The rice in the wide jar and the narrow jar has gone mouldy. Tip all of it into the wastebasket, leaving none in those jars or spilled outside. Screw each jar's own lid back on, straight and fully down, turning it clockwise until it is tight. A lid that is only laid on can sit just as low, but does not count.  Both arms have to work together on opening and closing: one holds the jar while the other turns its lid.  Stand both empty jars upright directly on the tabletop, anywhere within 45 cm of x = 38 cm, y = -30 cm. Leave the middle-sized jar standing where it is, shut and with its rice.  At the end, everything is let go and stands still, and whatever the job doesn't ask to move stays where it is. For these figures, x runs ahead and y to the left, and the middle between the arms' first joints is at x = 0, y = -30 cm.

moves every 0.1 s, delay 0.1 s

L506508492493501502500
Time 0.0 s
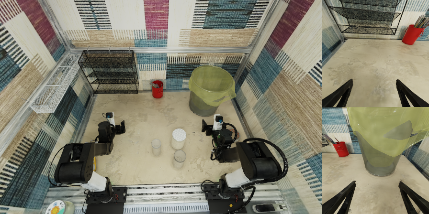C552 R579693375497517599600499503095 L428703378502541591600497499094

L513516485485502503500
L531512475477506506500
L545504469473510509500
L557491468472513511500
L560489465470514513500
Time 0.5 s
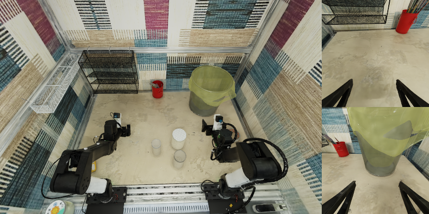C552 R579693375497517599600499503095 L442703372509557582599500489094

L561492462467514514500
L559493460467514515500
L558495459468515515500
L558499458469516516500
L557501456470518516500
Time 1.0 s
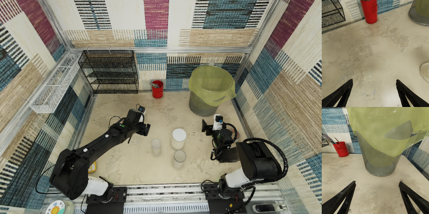C552 R579693375497517599600499503095 L474692364520578559592506460094

L557500457472520516500
L556498456474521515500
L556497456474522515500
L554496459476521514500
L552496462478521513500
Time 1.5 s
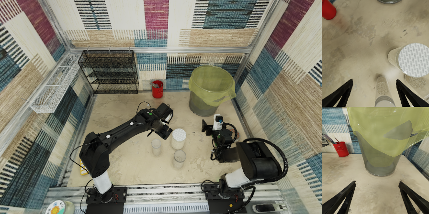C552 R579693375497517599600499503095 L505688353521593530575504434094

L539497472484516510500
L528499481489511507500
L507502486492506506500
L496503491494502506500
L491505492494501505500
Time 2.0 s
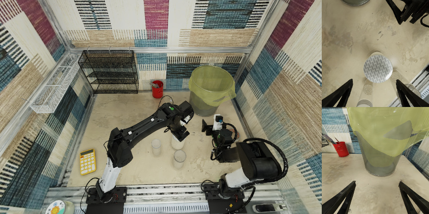C552 R579693375497517599600499503095 L524685347520597515561500421094

L493504494495501504500
L494505496496501503500
L495505497497500503500
L496504498497500503500
L497503499
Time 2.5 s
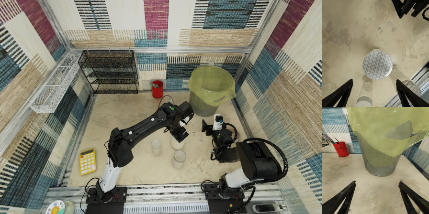C552 R579693375497517599600499503095 L522685345518598512561499421094

L498501500
L498500500
hold
hold
hold
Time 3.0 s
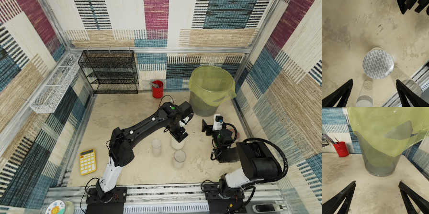C552 R579693375497517599600499503095 L521686345516598510561499421094

hold
L504504500502500498500
L508510500503500497500
L509519499502500498500
L509521499
L513513504502500498500
L516508506501500499500
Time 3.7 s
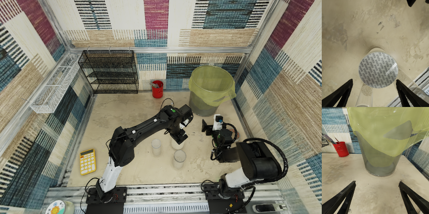C552 R579693375497517599600499503095 L522693346515598510561498421094

L519503509
L518503509501499499500
L509503503
L503502499
L501501497
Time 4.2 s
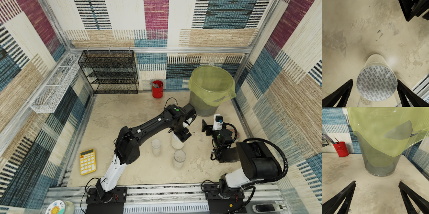C552 R579693375497517599600499503095 L528694349518598511561498421094

L501501498
L502501498
L502501498
L502501498
L502501498
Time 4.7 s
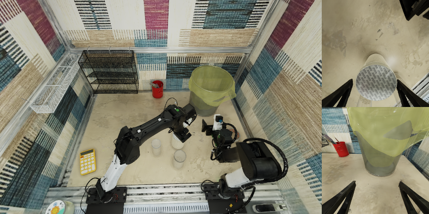C552 R579693375497517599600499503095 L528694349517598511561498421094

hold
hold
hold
hold
hold
L499500501501500500460
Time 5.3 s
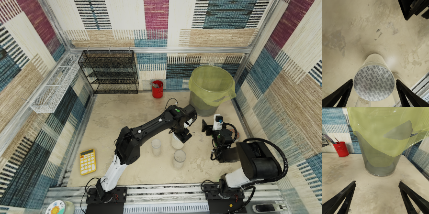C552 R579693375497517599600499503095 L528694348517598511561498421094

L499500501501500500460
L500500501500501500460
L500500501500501500460
L500500501500501500460
R488499497500492499500
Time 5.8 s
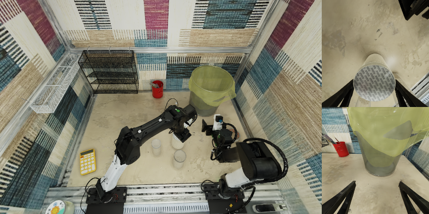C552 R579693375497517599600499503095 L528694348517598511561498421084

R475498494500484498500
R455489485502470496500 L500495501502504499490
R439482477504459495500 L501489502503507498490
R428475471506451494500 L493472503508517493490
R423474468506446493500 L486456505513526488490
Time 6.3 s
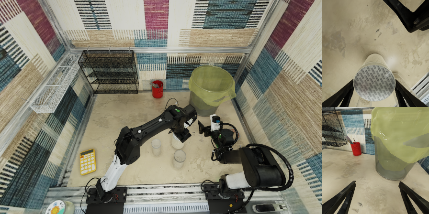C552 R568689372472513595596495529095 L528694348518598511558498419084

R421473467506444493500 L469436503518537481490
R420469467508443493500 L459417505523545475490
R422469465508444493500 L455408504525549470490
R425471464507444493500 L457408500526551468490
R431473467506449493500 L461420497525548471490
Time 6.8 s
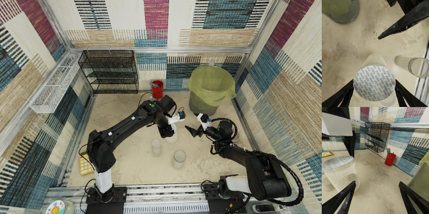C552 R540675363420508559557481580095 L510675350539591515521507403084

R438477470505453494500 L464431495523545474490
R453484478503465495500 L474448496517533480490
R467488486502476497500 L482458497513523484490
R483496491500486498500 L496466493509515487490
R492501494499492498500 L505471490507511489490
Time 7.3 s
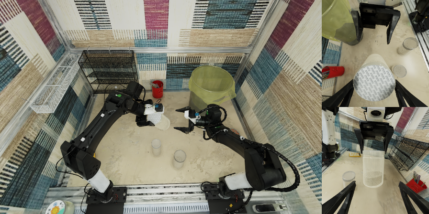C552 R519664356402510517513469594095 L492658355561578514491525404084

R497503496498496499500 L509475488505508490490
R497501497498497499500 L508476490504506491490
R497500498498497500500 L507477491504505491490
R497500499 L507477491504505491490
R498499499 L507478492504504492490
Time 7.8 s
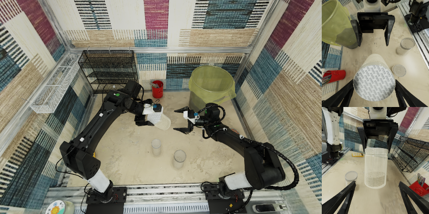C552 R518664355401511513509470595095 L493657354564576512486526405084

L505481494504503494490
L504488498503501496490
L502496501
L501502503
L501504503
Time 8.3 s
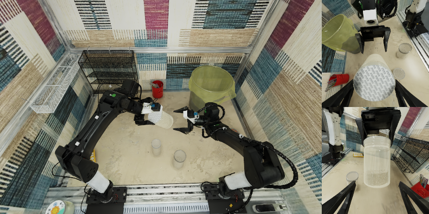C552 R518664355401511511508471595095 L494651352570571513485531406084

L500504502
L500505502
L500505501
L500505501
L499505501
L499505501
L499505500
R495500504501502500500 L499505501
R490499507501503500500 L499504501
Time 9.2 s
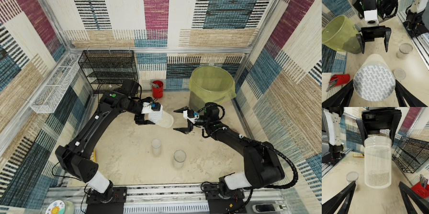C552 R518664355401511511508471595095 L494651353570570513485532406084

R476499509501504500500 L500503501
R466499512501505500500 L500502501
R463499510501504500500 L500503501
R466499510501504500500 L500502501
R478499509500504501500
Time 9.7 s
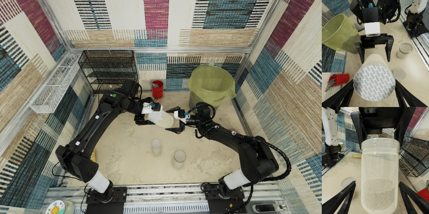C552 R506665355401512509505470595095 L494651353569571513486531406084

R486498507500503501500
R495498506500503501500
R498497506500503501500
R500497505
R500497504
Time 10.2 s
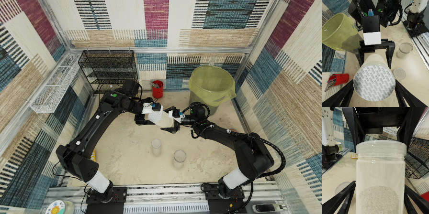C552 R501665356401512510506470595095 L494651353569571513486531406084

R500497504
R500497504
R500498503
R500498502
hold
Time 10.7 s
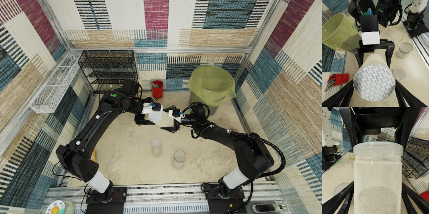C552 R501665357401512512508470595095 L494651353569571513486531406084

hold
hold
hold
R500501500500500500460
R500501500500500500460
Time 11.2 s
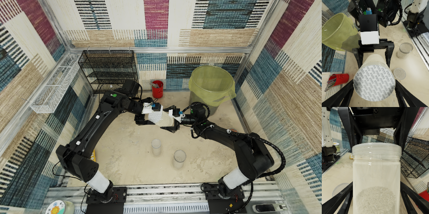C552 R501665357401511512508471595089 L494651353569571513486531406084

R500500501501500500460
R500500500501500500460
R500500500501500500460
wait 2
L500499501494492498490
L500499504489483495490
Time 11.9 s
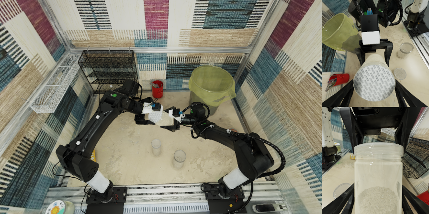C552 R501665357401511511508471595083 L494651353569571513486531406084

L500499505481472492490
L500499506476463490490
L499499505473457488490
L498499504472454488490
L497500504471453488490
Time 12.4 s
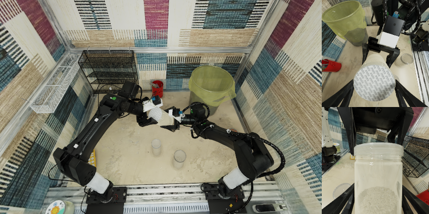C552 R501665357401512512508472596083 L494652354569569520520508402084

L496500504471453488490
L496501504471452488490
L495502503471452488490
L495502503471452488490
L495503502472453488490
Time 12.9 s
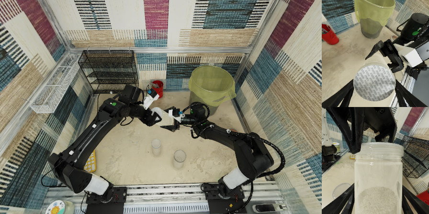C552 R501665357401511512508471595083 L494651353564570531565473429084

L495503501475458490490
L495503499479465493490
L491496497487478496490
L488489495493489499490
L487484497498495500490
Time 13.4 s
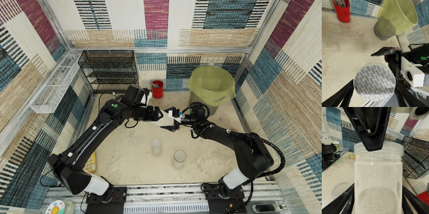C552 R501665357401512512507468595083 L494651352557573537582452470084

L487482499501497500490
L491488501
L491496502
L493500502
L494500502
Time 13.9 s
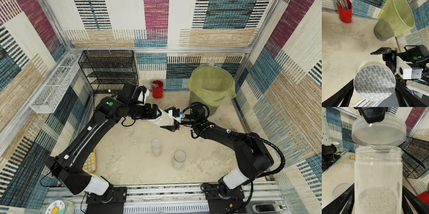C552 R501665357401511512508470595083 L492646351557573537582450472084

L494499503
L494499504
L495499503
L496499502
L497499501
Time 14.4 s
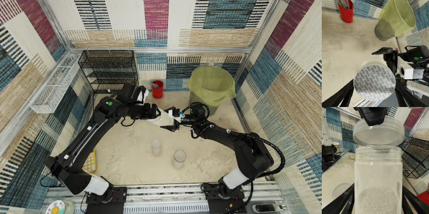C552 R501665357401511512508470595083 L491646351557573537582450473084

L498499501
L498499501
hold
hold
hold
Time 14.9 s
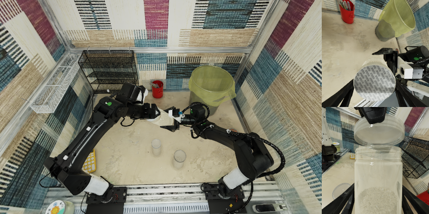C552 R501665357401511512508470595083 L491646351556573539583451473084

R504500499499499500490
R509499498498499500490
R520495500493500501490
R530490502487502503490
R538480508475508507490
R541474512465513510490
R542470516454517513490
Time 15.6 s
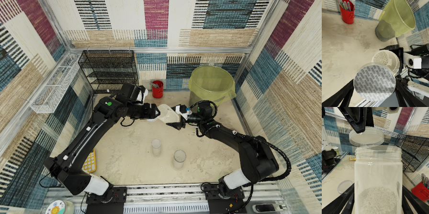C552 R511661360402510518516483597083 L491646352556573539583451473084

R543468519448521516490
R543469521444523517490
R542470523442524517490
R543469526442524517490
R544467527443525517490
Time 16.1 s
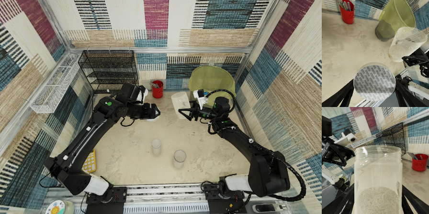C552 R528648368409509540539542581083 L491646352556573539583451472084

R549475528444524518490
R552483529443524518490
R556494533442523519490
R558504538441523520490
R557511540441522521490
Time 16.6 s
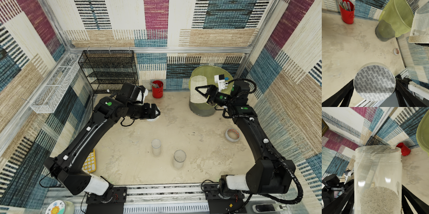C552 R550634382422520560543586527083 L491646352556573539583451472084

R556512538442522522490
R544506534449520524490
R535501529454518525490
R519501522460516527490
R510502519464516528490
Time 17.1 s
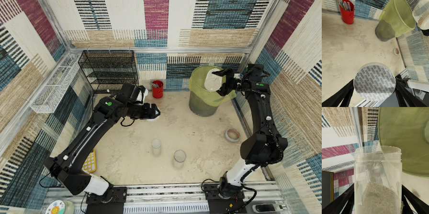C552 R571632400432536564517592465083 L491646352556573539583451472084

R504506516465515529490
R503504517466515528490
R503503518470514526490
R502505516472513524490
R501508512479509517490
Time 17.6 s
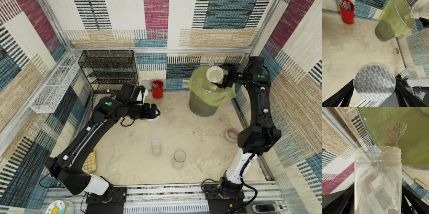C552 R574630407432537563480574436083 L491646352556573539583451472084

R501509511485505512490
R501510507490503507490
R500511505492501504490
R499511503494500502490
R499510503495500502490
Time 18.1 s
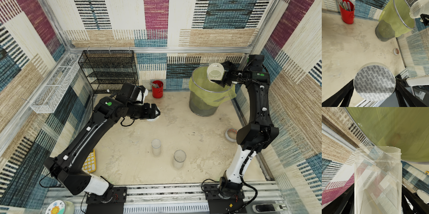C552 R574629410432536564468563429083 L491646352556573539583451472084

R500512503495500501490
R500512503495500501490
R500511503496499501490
R500508502
R500502500
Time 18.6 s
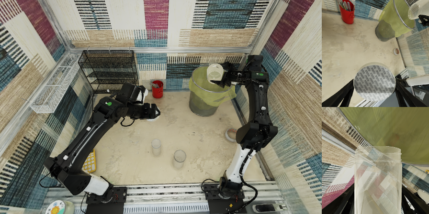C552 R574632410432538562466559427083 L491646352556573539583451472084

R499498498
R499496498
R499497499
R499497499
R499497499
R499497499
R499497499
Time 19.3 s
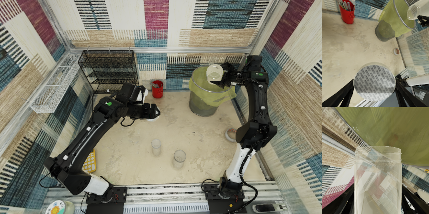C552 R574633410432539562467559426083 L491646352556573539583451472084

R500498499
hold
R499498497508497493490
R499497495515493487490
R498496487526487477490
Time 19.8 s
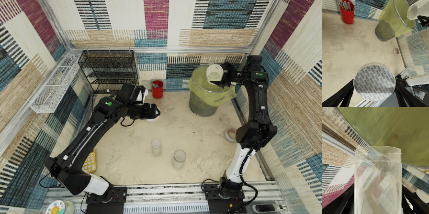C552 R574633410431539561470561427083 L491646352556573539583451472084

R498492480536483469490
R494486473546479463490
R491481471553476460490
R481482469558474462490
R473487468560473465490
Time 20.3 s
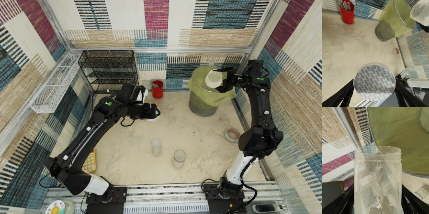C552 R572632402431538562511590457083 L491646352556573539583451472084

R461496464561471470490
R451499463562469473490
R447500462564468475490
R447500462565469476490
R446504463568471477490 L501499500500501499490
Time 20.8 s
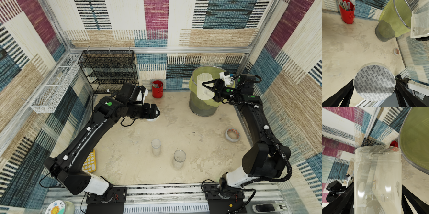C552 R555637386419524553544585528083 L491646352556573539583451472084

R444510463570473479490 L502499500501502498490
R440520463570475482490 L502499500502504496490
R438528464570476484490 L502498499502505494490
R437534465568477486490 L501495498503507491490
R438536466566478487490 L501492498504508490490
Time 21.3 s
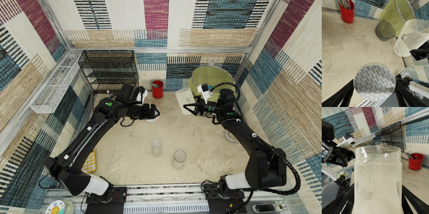C552 R530649369406512531534529590083 L490648352558572538582450472084

R442536473555482490490 L501492498504507490490
R446538480543487492490 L502493498503507491490
R456529489527494495490 L503493498503506493490
R464522495515498497490 L503493498503505495490
R476514500507501498490 L505495499503504496490
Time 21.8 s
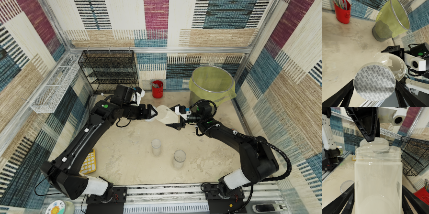C552 R506661357401510510507474596083 L488648353564567537576444468084

R484511502502502499490 L507498500503503497490
R492506505500503499490 L509502501502502497490
R496503505500504500490 L511505501502501497490
R498502505500504500490 L513504499501501498490
R498502505500503500490 L514501497
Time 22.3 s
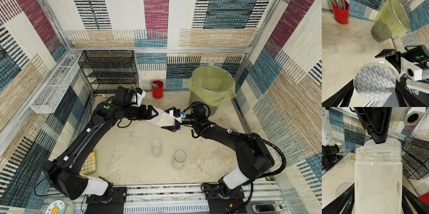C552 R502665356401512510506470595083 L489651354566566537575443467084

R498500502 L514499498501501501490
R497500501 L512501498500500503490
R498499501 L508504500499501507490
R498499500 L507507501498501510490
R498498500 L506508502499503511490
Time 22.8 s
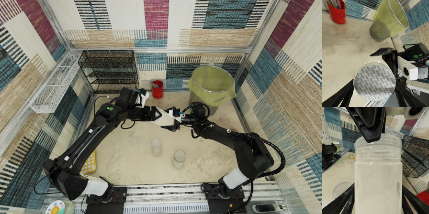C552 R501665357402512512508470595083 L493651353565567537576445465084

R498498498 L506509501500505511490
L503506501501505507490
R500499498 L502505500502505505490
R500499498 L502505500501504503490
R500499498 L502505500500503502490
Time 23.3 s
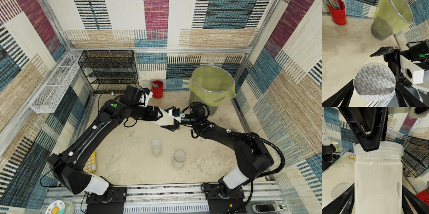C552 R501665358402512513509470595083 L494652354561571536579452461084

R500499498 L503505499499502502490
R500499498 L503505499
R500499498 L502505499
R500499498 L502505500
R500498498 L502504500
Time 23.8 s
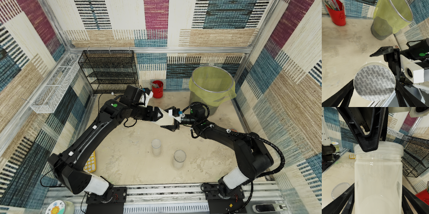C552 R501665358402512513509471595083 L494652354561571536579453460084

R500498498 L502503500
R500498498 L502503499
R500498498 L502503499
R500498498 L502503499
R500497498 L502503499
R499497498 L501502499
R499497498 L501502499
R499497498 L501502499
R499497498 L501502499
R499497498 L501502499
R499497498 L501502499
R499497498 L501502499
R499497498 L501502499
R500497498 L501502499
R500497498 L501502499
R499497499
R499497499
R499497499
R499497499 L502500499505509501490
R500497499 L504499498511518503490
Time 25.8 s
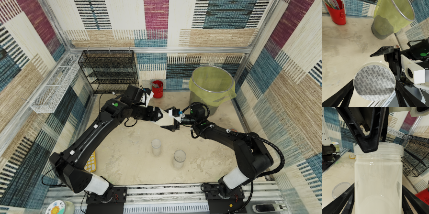C552 R501666358402513513509472595083 L494653354560572535579454460084

R499497499 L504499497519528505490
R499497499 L504499496523536506490
R499497499 L503499496526540507490
R499496499 L502499496528541509490
R499497500 L502499496529541509490
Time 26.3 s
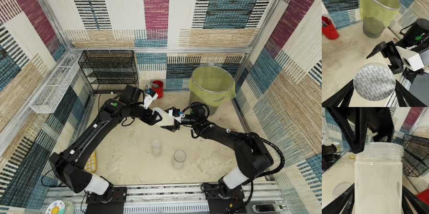C552 R501666357402512512508472596083 L495653354565570530564472428084

R499497500 L501500496529541510490
R499498501 L501500495529542510490
R500498501 L500500495528542510490
R500497502 L500500495527540510490
R500498502 L500500495525539509490
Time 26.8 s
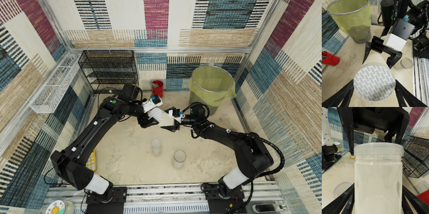C552 R501666357401512511507471595083 L494653353569569522523508403084

R500498502 L500500496521534508490
R500498503 L500500497518530507490
R500498502 L500500498513523505490
R500498501 L501499499510517503490
L501499499506511501490
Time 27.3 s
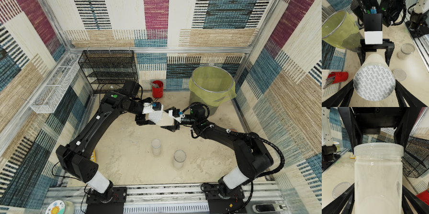C552 R501666357401512512508470595083 L494652354568571514488530405084

L501499498503507500490
L501499498502505500490
L501499498502505500490
L501499498502505500490
L501499498502505500490
L501499498502505500490
L501499498502505500490
L501499498502505500490
L501499498502505500490
L501499498501505500490
L501499498502505500490
L501499498502505500490
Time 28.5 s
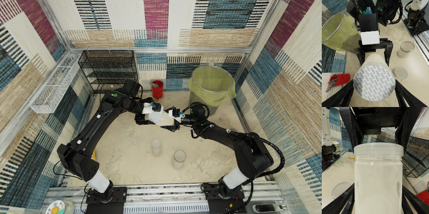C552 R501666358402512513508470595083 L494652354568572513484532407084

L501499498502505500490
L501499498502505500490
R500499500499500500514 L501499498502505500490
R500499500499500500513 L501500498502505500490
R500499500499500500512 L501500498502505500490
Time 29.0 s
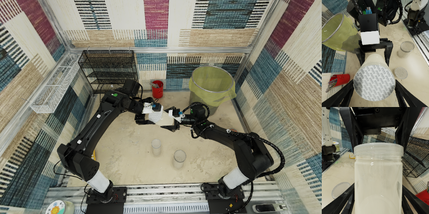C552 R500663356401510511507469595088 L495653354568572512482532407084

R505515508497504497500 L498494497
R507533515493507494500 L496487496
R506534514493507493500 L496487496
R513533509493505493500 L498487497502499498490
R520529503493502494500 L498487498502499498490
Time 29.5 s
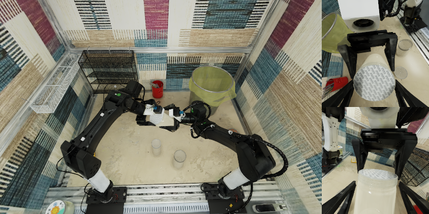C552 R500659355401507508505466594094 L496656353568573508477531408084

R534519497495500496500 L491493501501493500490
R544509492497499498500 L485500505499487502490
R542501491499500499500 L470518505494476507490
R534495491501500500500 L457536507490467512490
R517497492 L446549505485458516490
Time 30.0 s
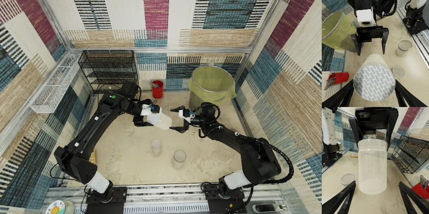C552 R514664357402511514510470595094 L491655351566574514487530405084

R507503492498497499500 L442553504484453517490
R502505492497497499500 L446551496482451517490
R501504493497498499500 L451550489482450516490
R501504495 L458547482481451515490
R501504495 L463547476481451515490
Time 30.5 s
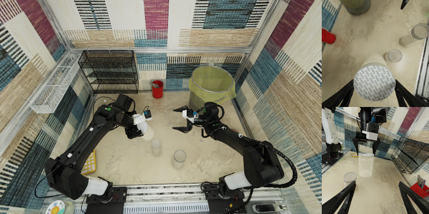C552 R517663356401510512509469595094 L472673346541589522534508406084

R501503496 L470544477483457514490
R501501496 L474543477484463513490
R501499498 L479537485489473510490
L484532491493482508490
L489524497498490507490
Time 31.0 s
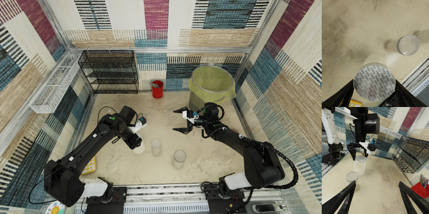C552 R517664355401511511508471595094 L464688336522597514569495428084

L493519501500495506490
L494514503501497505490
L493512502501497505490
L493510502501497505490
L493509501501498505490
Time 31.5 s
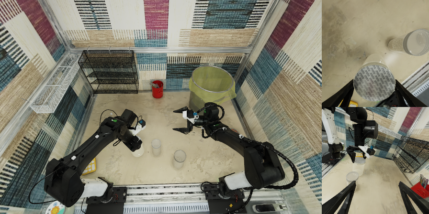C552 R517664355401511511508471595094 L464692335520597513572494431084

L493507502501498505490
L493507502501498505490
L493507502501498505490
L493507502501498505490
L494507501500498504490
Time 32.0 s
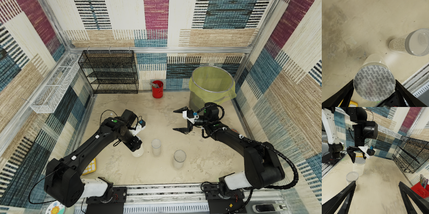C552 R517664355401511511508471595094 L463693335518597513573496432084

L496505501500499503490
L498503501
hold
hold
hold
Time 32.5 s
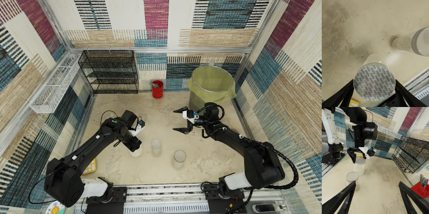C552 R517664355401511511508471595094 L462693336515598515574499432084

L500502499
hold
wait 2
L500500499500500500514
L500500499500500500511
L500500499500500500510
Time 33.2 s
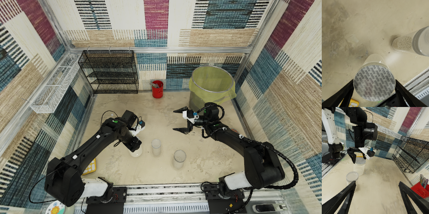C552 R517664355401511511508471595094 L462694335515598514574498432089

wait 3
L499496497499500500500
L497493494498500501500
L495484492
L494474491498499501500
L498464494499497501500
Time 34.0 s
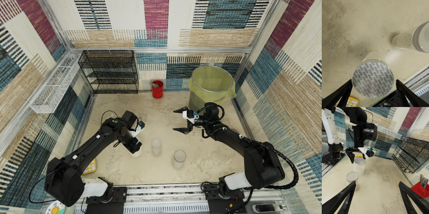C552 R517664355401511511508471595094 L461693334514598511574497432094

L502460495499495501500
L517468495497493503500
L530478496494492505500
L546492497491491508500
L554499499489490510500
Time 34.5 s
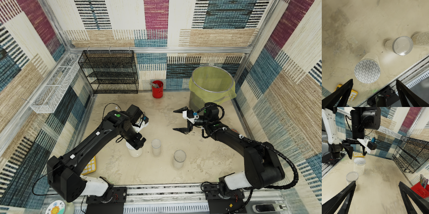C552 R517664355401511511508471595094 L470682333513599510575497434094

L554500500490491510500
L550499502492491509500
L535497502495493507500
L523497503497495505500
L507497501498497504500
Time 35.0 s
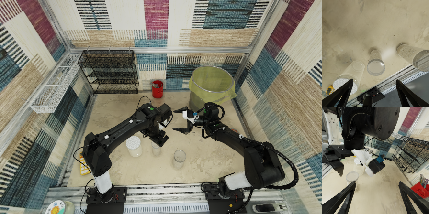C552 R517664355401511511508471595094 L494683334505600500578496438094

L499497500499498504500
L495497500499498504500
L495497501499499503500
L495498502
L496499501
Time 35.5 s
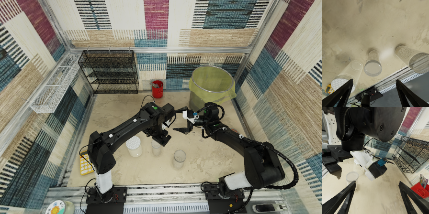C552 R517664355401511511508471595094 L496682334503600499579497439094

L497499501
L498499501
L498499501
hold
hold
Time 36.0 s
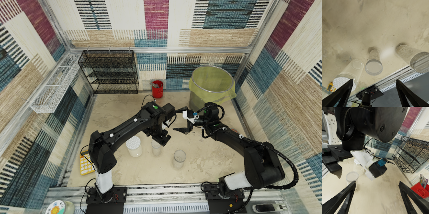C552 R517664355401511511508471595094 L495682334501600499579498439094

hold
hold
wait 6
L503505503502500499479
L505510505503500498479
L504521505503500498488
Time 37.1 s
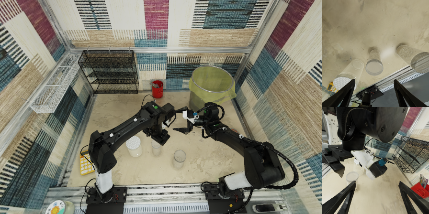C552 R517664355401511511508471595094 L495682335502600499579498439079

L502530503
L499529501501500499500
L500523502
L500513501502499498500
L499507500
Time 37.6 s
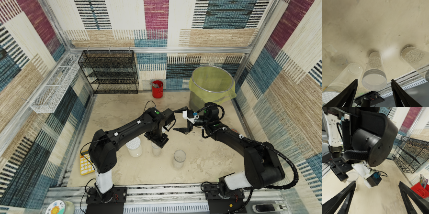C552 R517664355401511511508471595094 L495694335500600498580499440073

hold
L499499499
L499497498
L498496498
L498496498
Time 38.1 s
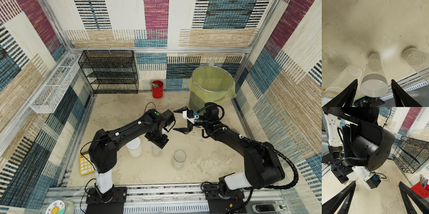C552 R517664355401511511508471595094 L495695335500600498580499440073

L498496498
L498496498
L499498499
hold
hold
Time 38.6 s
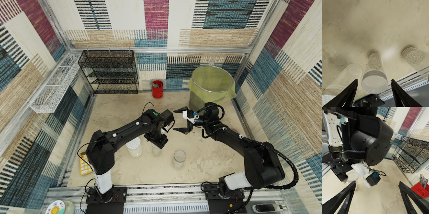C552 R517664355401511511508471595094 L494694335502600500580498440073

hold
L500501500499500501460
L500501500499500501460
L500501500499500501460
L500501500499501501460
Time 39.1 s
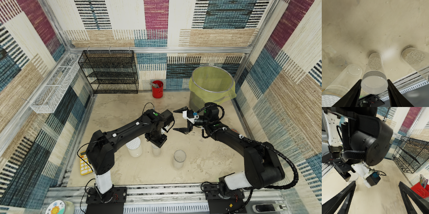C552 R517664355401511511508471595094 L494694335502600500580498440055

L500501500499501501460
hold
hold
L500496499499500500490
L500492498498499499490
L502478502499496493490
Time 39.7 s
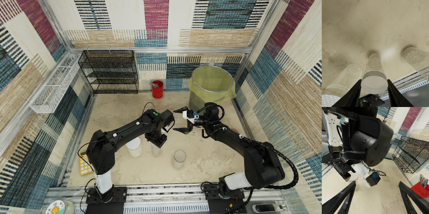C552 R517664355401511511508471595094 L494694334501600499580499440056

L504465507499493487490
L506447517501487478490
L507433521503484470490
L506422524506481465490
L507416525507481463490
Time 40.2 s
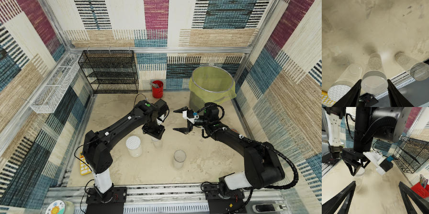C552 R517664355401511511508471595094 L494681342518598501586485451056

L508421523507483465490
L509428523507485468490
L508446516506489475490
L508457512506493481490
L508469507506497486490
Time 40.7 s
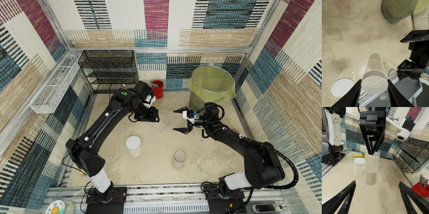C552 R517664355401511511508471595094 L492659351545588515587461470056

L509474504506500489490
L509478503506501490490
L508478503506501491490
L508479503506501491490
L508479503506501491490
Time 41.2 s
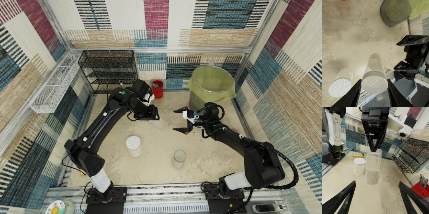C552 R517664355401511511508471595094 L492657352548586516586457473056

L507481503506501492490
L505485502505501494490
L503491502504500497490
L502497502
L501502502
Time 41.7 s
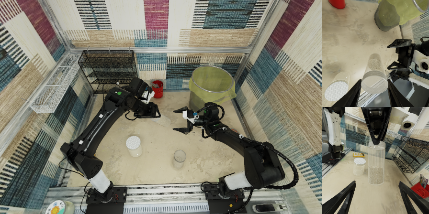C552 R517664355401511511508471595094 L494651352554581520583452470056

L500503501
L500503500
L500503500
L500503500
L499503500
L499503500
L499503501
L499503500
L499503500
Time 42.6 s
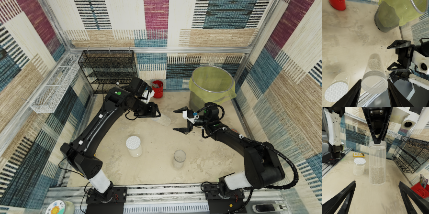C552 R517664355401511511508471595094 L494651353554581521583453470056

L500503500
L500503500
L500503500
L500503500
L500503500
R494500503501501500480 L500502500
R488499506501503500480 L500502499
R472501509502503501489 L500502499
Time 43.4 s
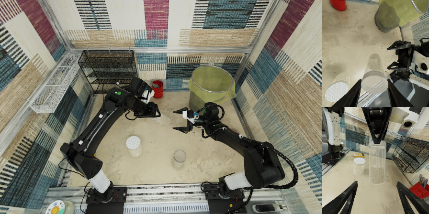C552 R517664355401511512508470595081 L494651353554581521583453470056

R459500509 L500502500
R454498507501501501500 L500502500
R456494508501501501500 L500502500
R469490506
R479491504501501502500
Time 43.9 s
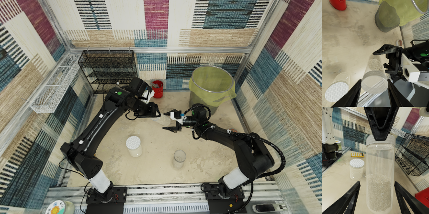C552 R502668356402513511507471595075 L494651353554582521583453470056

R490493503
R494491503
R495490502
R495490501
R495490501
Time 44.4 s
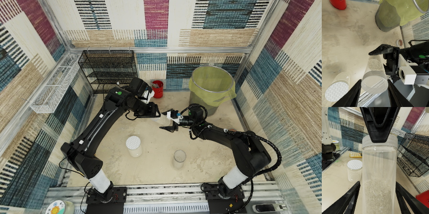C552 R500669357402513512508471595075 L494652353554582521583453470056

R495490501
R496492500
R498496500
hold
hold
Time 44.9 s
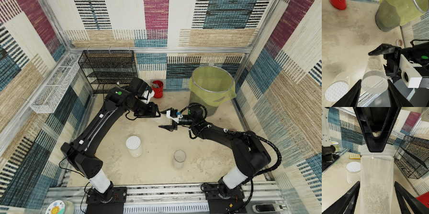C552 R498666357401511512508470595075 L494652353554582521583453470056

hold
R500500500500500500460
R500500500500500500460
R500500500500500500460
R500499500501500500460
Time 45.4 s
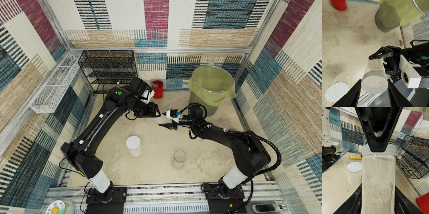C552 R498667357401512511508471595054 L494651353554582521583453470056

R500499500501500500460
R500499500501500500460
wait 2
L500500499493492497490
L500500499488483495490
L500500499477467491490
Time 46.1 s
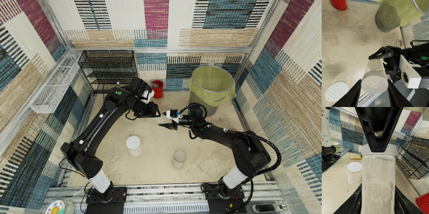C552 R498667357401512511508471595054 L494651353554582521583452473056

L501500499469454487490
L501499499461442484490
L501499499457435482490
L501499499456433482490
L501499500456434482490
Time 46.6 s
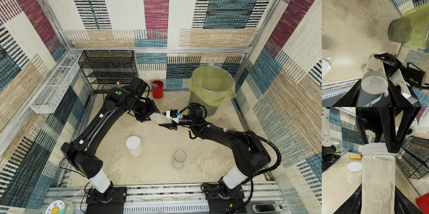C552 R498667357401512511507470595054 L494652353553582522572443539056

L500499498461442484490
L499499497466451487490
L495493494478469492490
L490487492487484496490
L489483493494493498490
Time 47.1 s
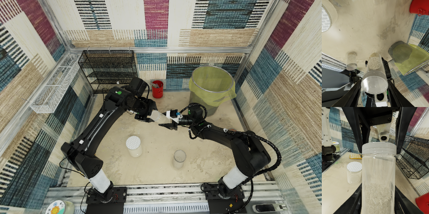C552 R498667357401512511508470595054 L493651353552583522526460588056

L491482495497496498490
R505499498499499500490 L493491497497497499490
R509499497498498500490 L494500498496497501490
R521494500492499502490 L495505499496498501490
R532490502487501503490 L496505499496498501490
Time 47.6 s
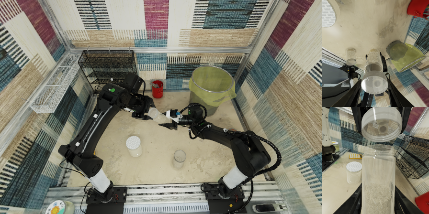C552 R499667358401512512508470595054 L491644352554581523522460589056

R545483510475507507490 L496504500497498501490
R551479513464512510490 L496504500497498501490
R553480517453516513490 L497503500498498501490
R553480521447519516490 L498502500
R552481523444520517490
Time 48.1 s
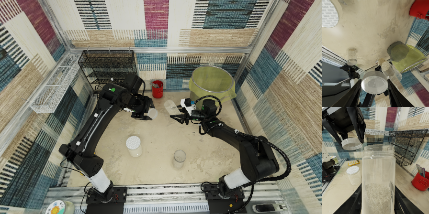C552 R517659367404508526526503596054 L491645351554582521521462590056

R552483524442521518490
R552483526441522518490
R552480527442523518490
R552479527442524518490
R551483525442524519490
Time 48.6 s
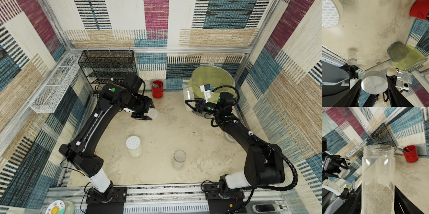C552 R538650379413512548544564564054 L491645351554582521521463591056

R550487523441524519490
R550493523439524520490
R549497525439524520490
R548500525439524521490
R539501523445522523490
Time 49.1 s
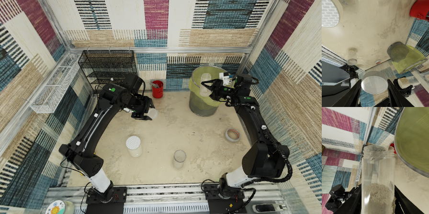C552 R559636393426527562536593502054 L491645351553582521521463591056

R531500521450521525490
R519504516455518527490
R511505516460517529490
R507507514462517530490
R506507514464517530490
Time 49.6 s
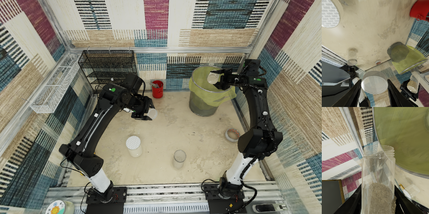C552 R569631405432537563503587452054 L491646351553582521521463591056

R506504515468515527490
R505503515472514524490
R505503511479510518490
R504505508485507512490
R504507503489504508490
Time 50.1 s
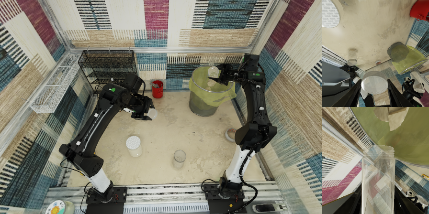C552 R570630411432537563473567431054 L491646351553582521521463591056

R503510502492502505490
R503512500493501503490
R503512500493501503490
R503512500494500502490
R503512501494500502490
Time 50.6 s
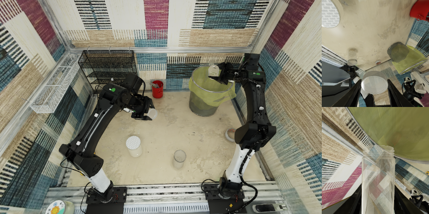C552 R570629411432536563468563429054 L491646351553582521521463591056

R503510501495500502490
R502506499497500501490
R500501498
R499498498
R499498498
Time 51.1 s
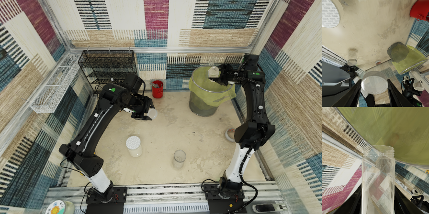C552 R571632412432539562467559427054 L491646351553582521521463591056

R499498498
R499498499
R499498499
hold
hold
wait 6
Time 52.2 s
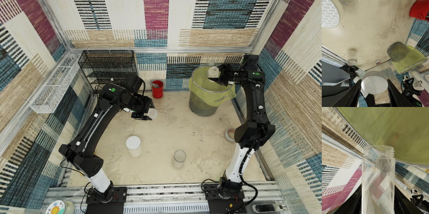C552 R571633412431539561467559426054 L491646351553582522521463591056

R500498499
R500497499
R500497499
R500496499
R500496499
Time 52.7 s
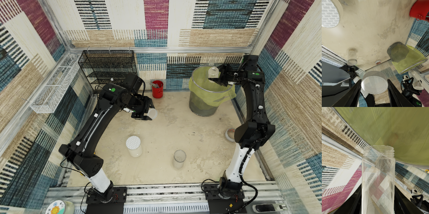C552 R571633412431539561467559426054 L491646351553582522521463591056

R500498500
hold
hold
hold
R500500498507496494490
R499499496514493488490
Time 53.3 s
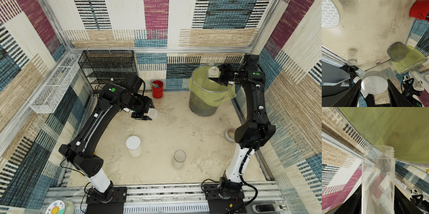C552 R571632412431538562468560427054 L491646351553582522521463591056

R498498488526487477490
R497495482536482469490
R494490477546479463490
R491487476553477460490
R480491473558477463490
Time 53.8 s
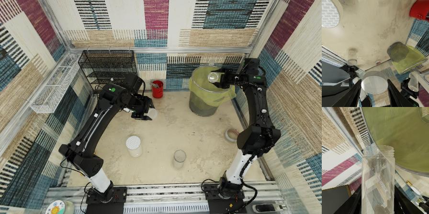C552 R570632405432538562501585448054 L491646351553582522521463591056

R470494472561477466490
R455503468563476471490
R444504466565474474490
R440508464566473475490
R441509463567474477490
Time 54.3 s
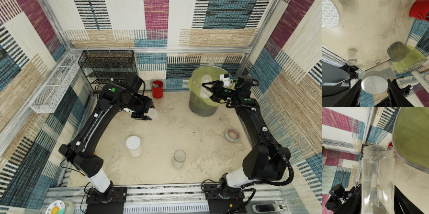C552 R555639388424524560540590515054 L491646351553582522521463591056

R442512464568474478490 L501499500501501499490
R442516464567475479490 L502498501501502497490
R443520466567475480490 L502498501502504495490
R443524467566475480490 L502497501502506492490
R444530469563476481490 L501497500503507490490
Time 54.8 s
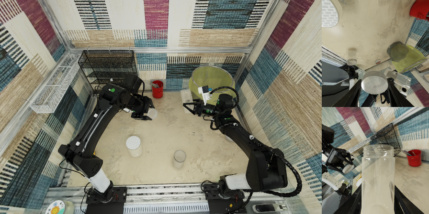C552 R530650371408508539539541583054 L490646352555581521520462590056

R444539472558477482490 L501497500503508489490
R447541477547481484490 L501497500503508490490
R449538482538484487490 L502497501503507490490
R456528490524491491490 L502497501503506492490
R461521497513496495490 L502497501502505494490
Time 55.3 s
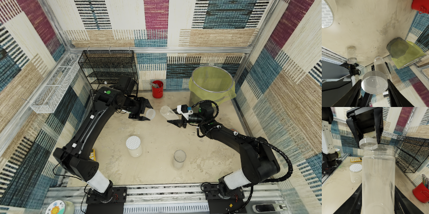C552 R508662358401509514511477597054 L488647352563575519521460589056

R472512504505500497490 L505498502503503496490
R480506507501501499490 L507501503502502497490
R488504509 L510507503502502498490
R492504509 L512509503
R494505508 L513507502500501499490
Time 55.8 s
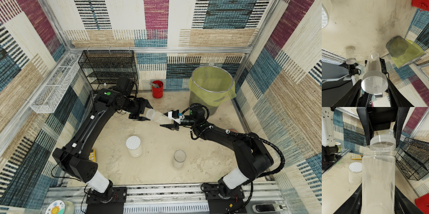C552 R500665355401510510507469595054 L489649353566573519521458588056

R494505508498502499490 L513503500
R494504506 L512502501501500501490
R495503505 L510504502501499504490
R497502502 L507507503501499509490
R499500502 L505509504501499513490
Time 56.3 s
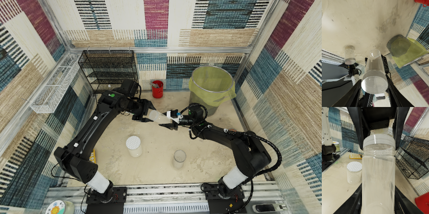C552 R499667357401511511507469595054 L492650352565573519522458588056

R500499502 L505509505502500513490
L506509504502502512490
L506509503502504508490
L505507502502505505490
L505506501501505503490
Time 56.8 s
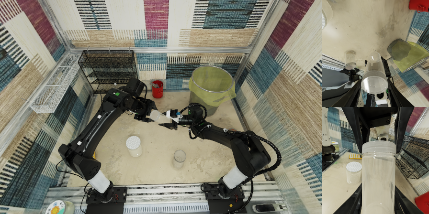C552 R498666358401511512508470595054 L494651353556580522527457586056

L504505501500504502490
L504505501499503502490
L504505501499502502490
L504505501
L504505501
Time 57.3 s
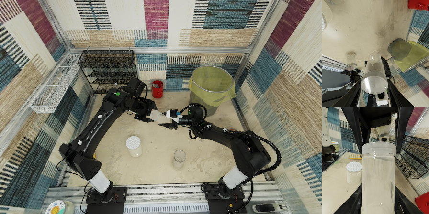C552 R498667358401511512508470595054 L494652353556580522529456585056

L504504501
L504504500
R500498499 L503503500
R500498498 L503502499
R499498498 L503502499
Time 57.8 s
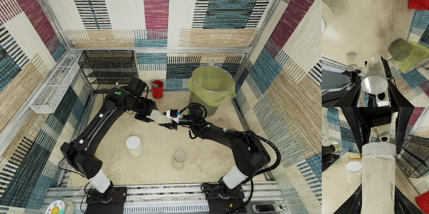C552 R499667358402512512508471595054 L494652354555581522530457585056

R499497499 L503502499
R499497499 L503502499
R499497499 L503502499
R499497499 L503502499
R500497499 L503502499
R500497499 L502502499
R500497499 L503502499
R499497499 L502502499
R499497499 L502502499
R499498499 L502501499
R499497499 L502502499505510501490
R499497499 L502502499512519504490
R500497499 L501502499520532507490
R499498499 L501502499526540510490
R499498499 L500501499534551514490
R499497499 L499500499539558517490
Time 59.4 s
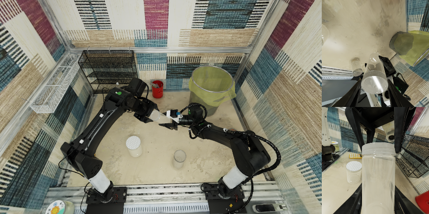C552 R499667358402512512508471595054 L494652354555581522555446564056

R499497499 L499499499542562518490
R499497499 L499499499542563519490
R500498499 L499499499536553516490
R500498499 L499499499529545513490
L500499499521532509490
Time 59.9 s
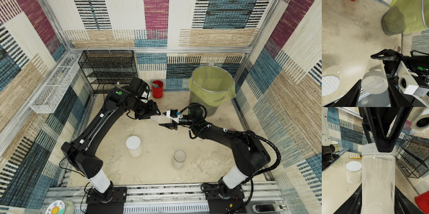C552 R499667358402512512508470595054 L494652354554581521584447489056

L499499499514522506490
L499500499509514504490
L499500499506509502490
L500500498505508502490
R500499498 L500500498504508502490
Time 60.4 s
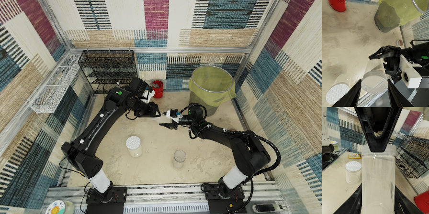C552 R499667358402512513509469595054 L494652354554581521583454468056

R500499498 L500500498504508502490
R500499498 L499500498504507502490
R500499498 L499500498504507502490
L500500498504507502490
L500500498504507502490
L499500498504507502490
L499500498504507502490
R500499498 L500500498504507502490
L500500498504507502490
R500500498499499500540 L499500498504507502490
R500499498499499500540 L499500498504507502490
R500500499499499500535 L499500499503505502490
R504510510499504497505 L491495503
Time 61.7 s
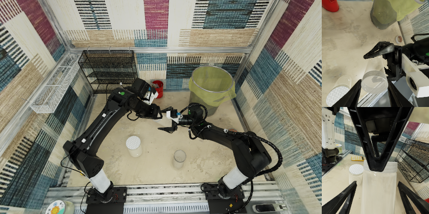C552 R497663355401508507504468595092 L497654352555582517579456458056

R505520514497506495500 L489492505502494499490
R504522513496506495500 L490491504501494499490
R503521512497506495500 L492491503501495499490
R503518510497505496500 L495491500501496499490
R511513501498501497500 L497491500502497499490
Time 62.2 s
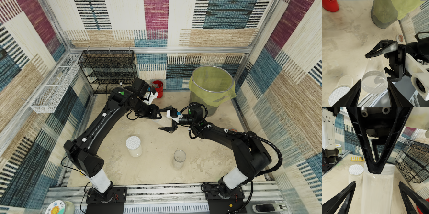C552 R498664356401509509506469595094 L495654353554582517580456459056

R519507494498498498500 L498492500502498499490
R537502488498497499500 L493505500500496506490
R550494483499495500500 L489517500499494514490
R548486484502496502500 L485538494496493526490
R537485487503497502500 L484555488494493535490
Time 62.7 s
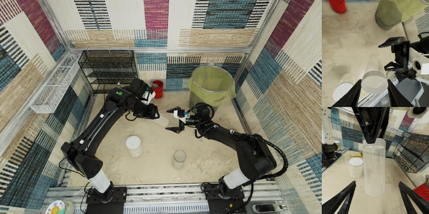C552 R510667358402513514510472596094 L492654353548585522585462463056

R518493486501496502500 L491572479491502538490
R505498486500495501500 L494586474488508539490
R500499487500495501500 L501585469487518533490
R499497488500496501500 L508576465487526526490
R499497489500496501500 L508559472490524517490
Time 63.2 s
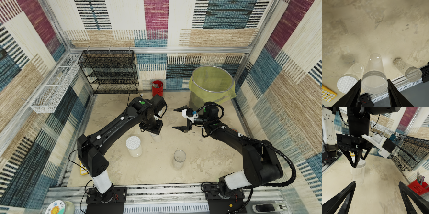C552 R518665358402512515511470595094 L492677342513599510590492457056

R499497489500496501500 L508549480492519511490
R499497491501497501500 L502537489495511507490
R499497494 L499531495496506506490
R499498496 L498524496497504505490
R499499499 L497520496497503505490
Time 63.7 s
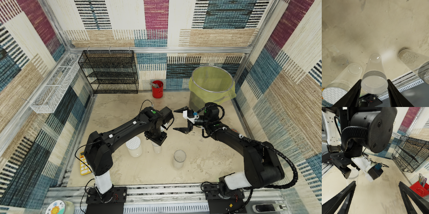C552 R518664355401511512509471595094 L495690336505600502582497442056

L496518496497503505490
L496517495496503505490
L496515495496503505490
L496514495496503505490
L496514494496503505490
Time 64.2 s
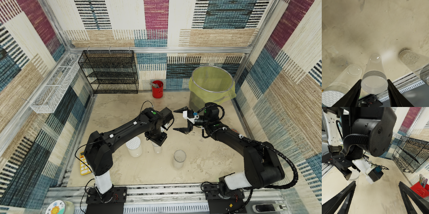C552 R518664355401511512508471595094 L495691336506600502581497442056

L496514494496503505490
L496514495497502505490
L497510497498501504490
L498504499
hold
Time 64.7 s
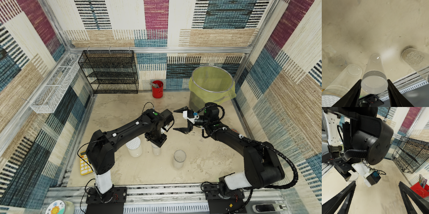C552 R518664355401511512508470595094 L494694335502600500581498441056

hold
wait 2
L499501500499500501540
L499501500499500501540
L499500500499500501533
L501497500
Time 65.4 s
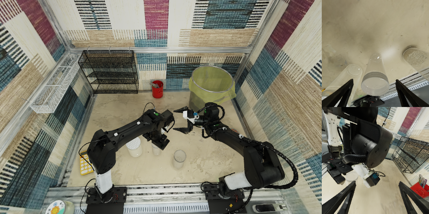C552 R518664355401511512508470595094 L494696335500600499580499440093

L501494500
L502495501
L502495501
L499491498
L497487496499500500500
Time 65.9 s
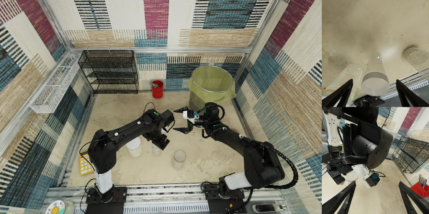C552 R518664355401511512508470595094 L494695335500600498580499440094

L497476495
L499466496499501499500
L497461498501501494500
L494461499502500490500
L487465493507500486500
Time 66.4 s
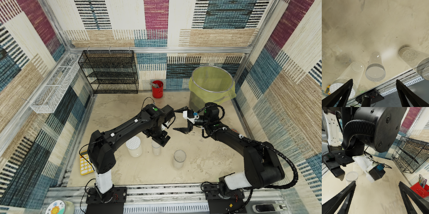C552 R518664355401511512508470595094 L494686336502600500580498440094

L483464491513498483500
L485473483514499486500
L491484480512500490500
L500496490507500495500
L504504497503499498500
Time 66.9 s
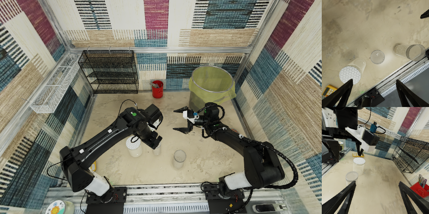C552 R518664355401511512508470595094 L487673329517598513579494439094

L505505504502498499500
L503506505
L503506504
L502506503
L502505502
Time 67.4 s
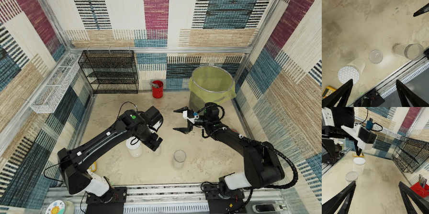C552 R518664355401511512508470595094 L488673328518597515579495439094

L502503502
L501501501
hold
hold
hold
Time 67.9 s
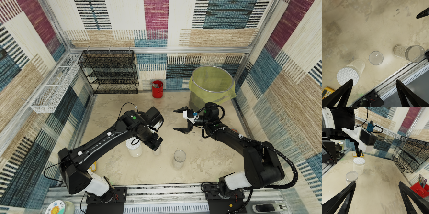C552 R518664355401511512508470595094 L488674329518597516580495440094

hold
hold
hold
hold
hold
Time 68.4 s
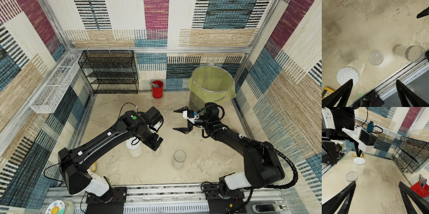C552 R518664355401511512508470595094 L488674329518597516580495440094

hold
hold
hold
hold
hold
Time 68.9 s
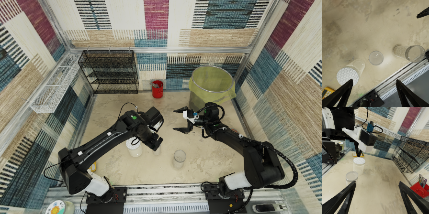C552 R518664355401511512508470595094 L488674329518597516580495440094

hold
hold
hold
hold
hold
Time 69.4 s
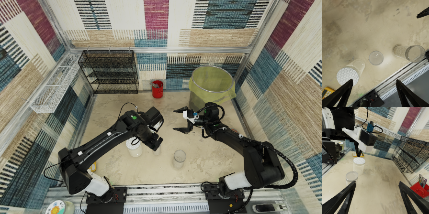C552 R518664355401511512508470595094 L488674329518597516580495440094

done
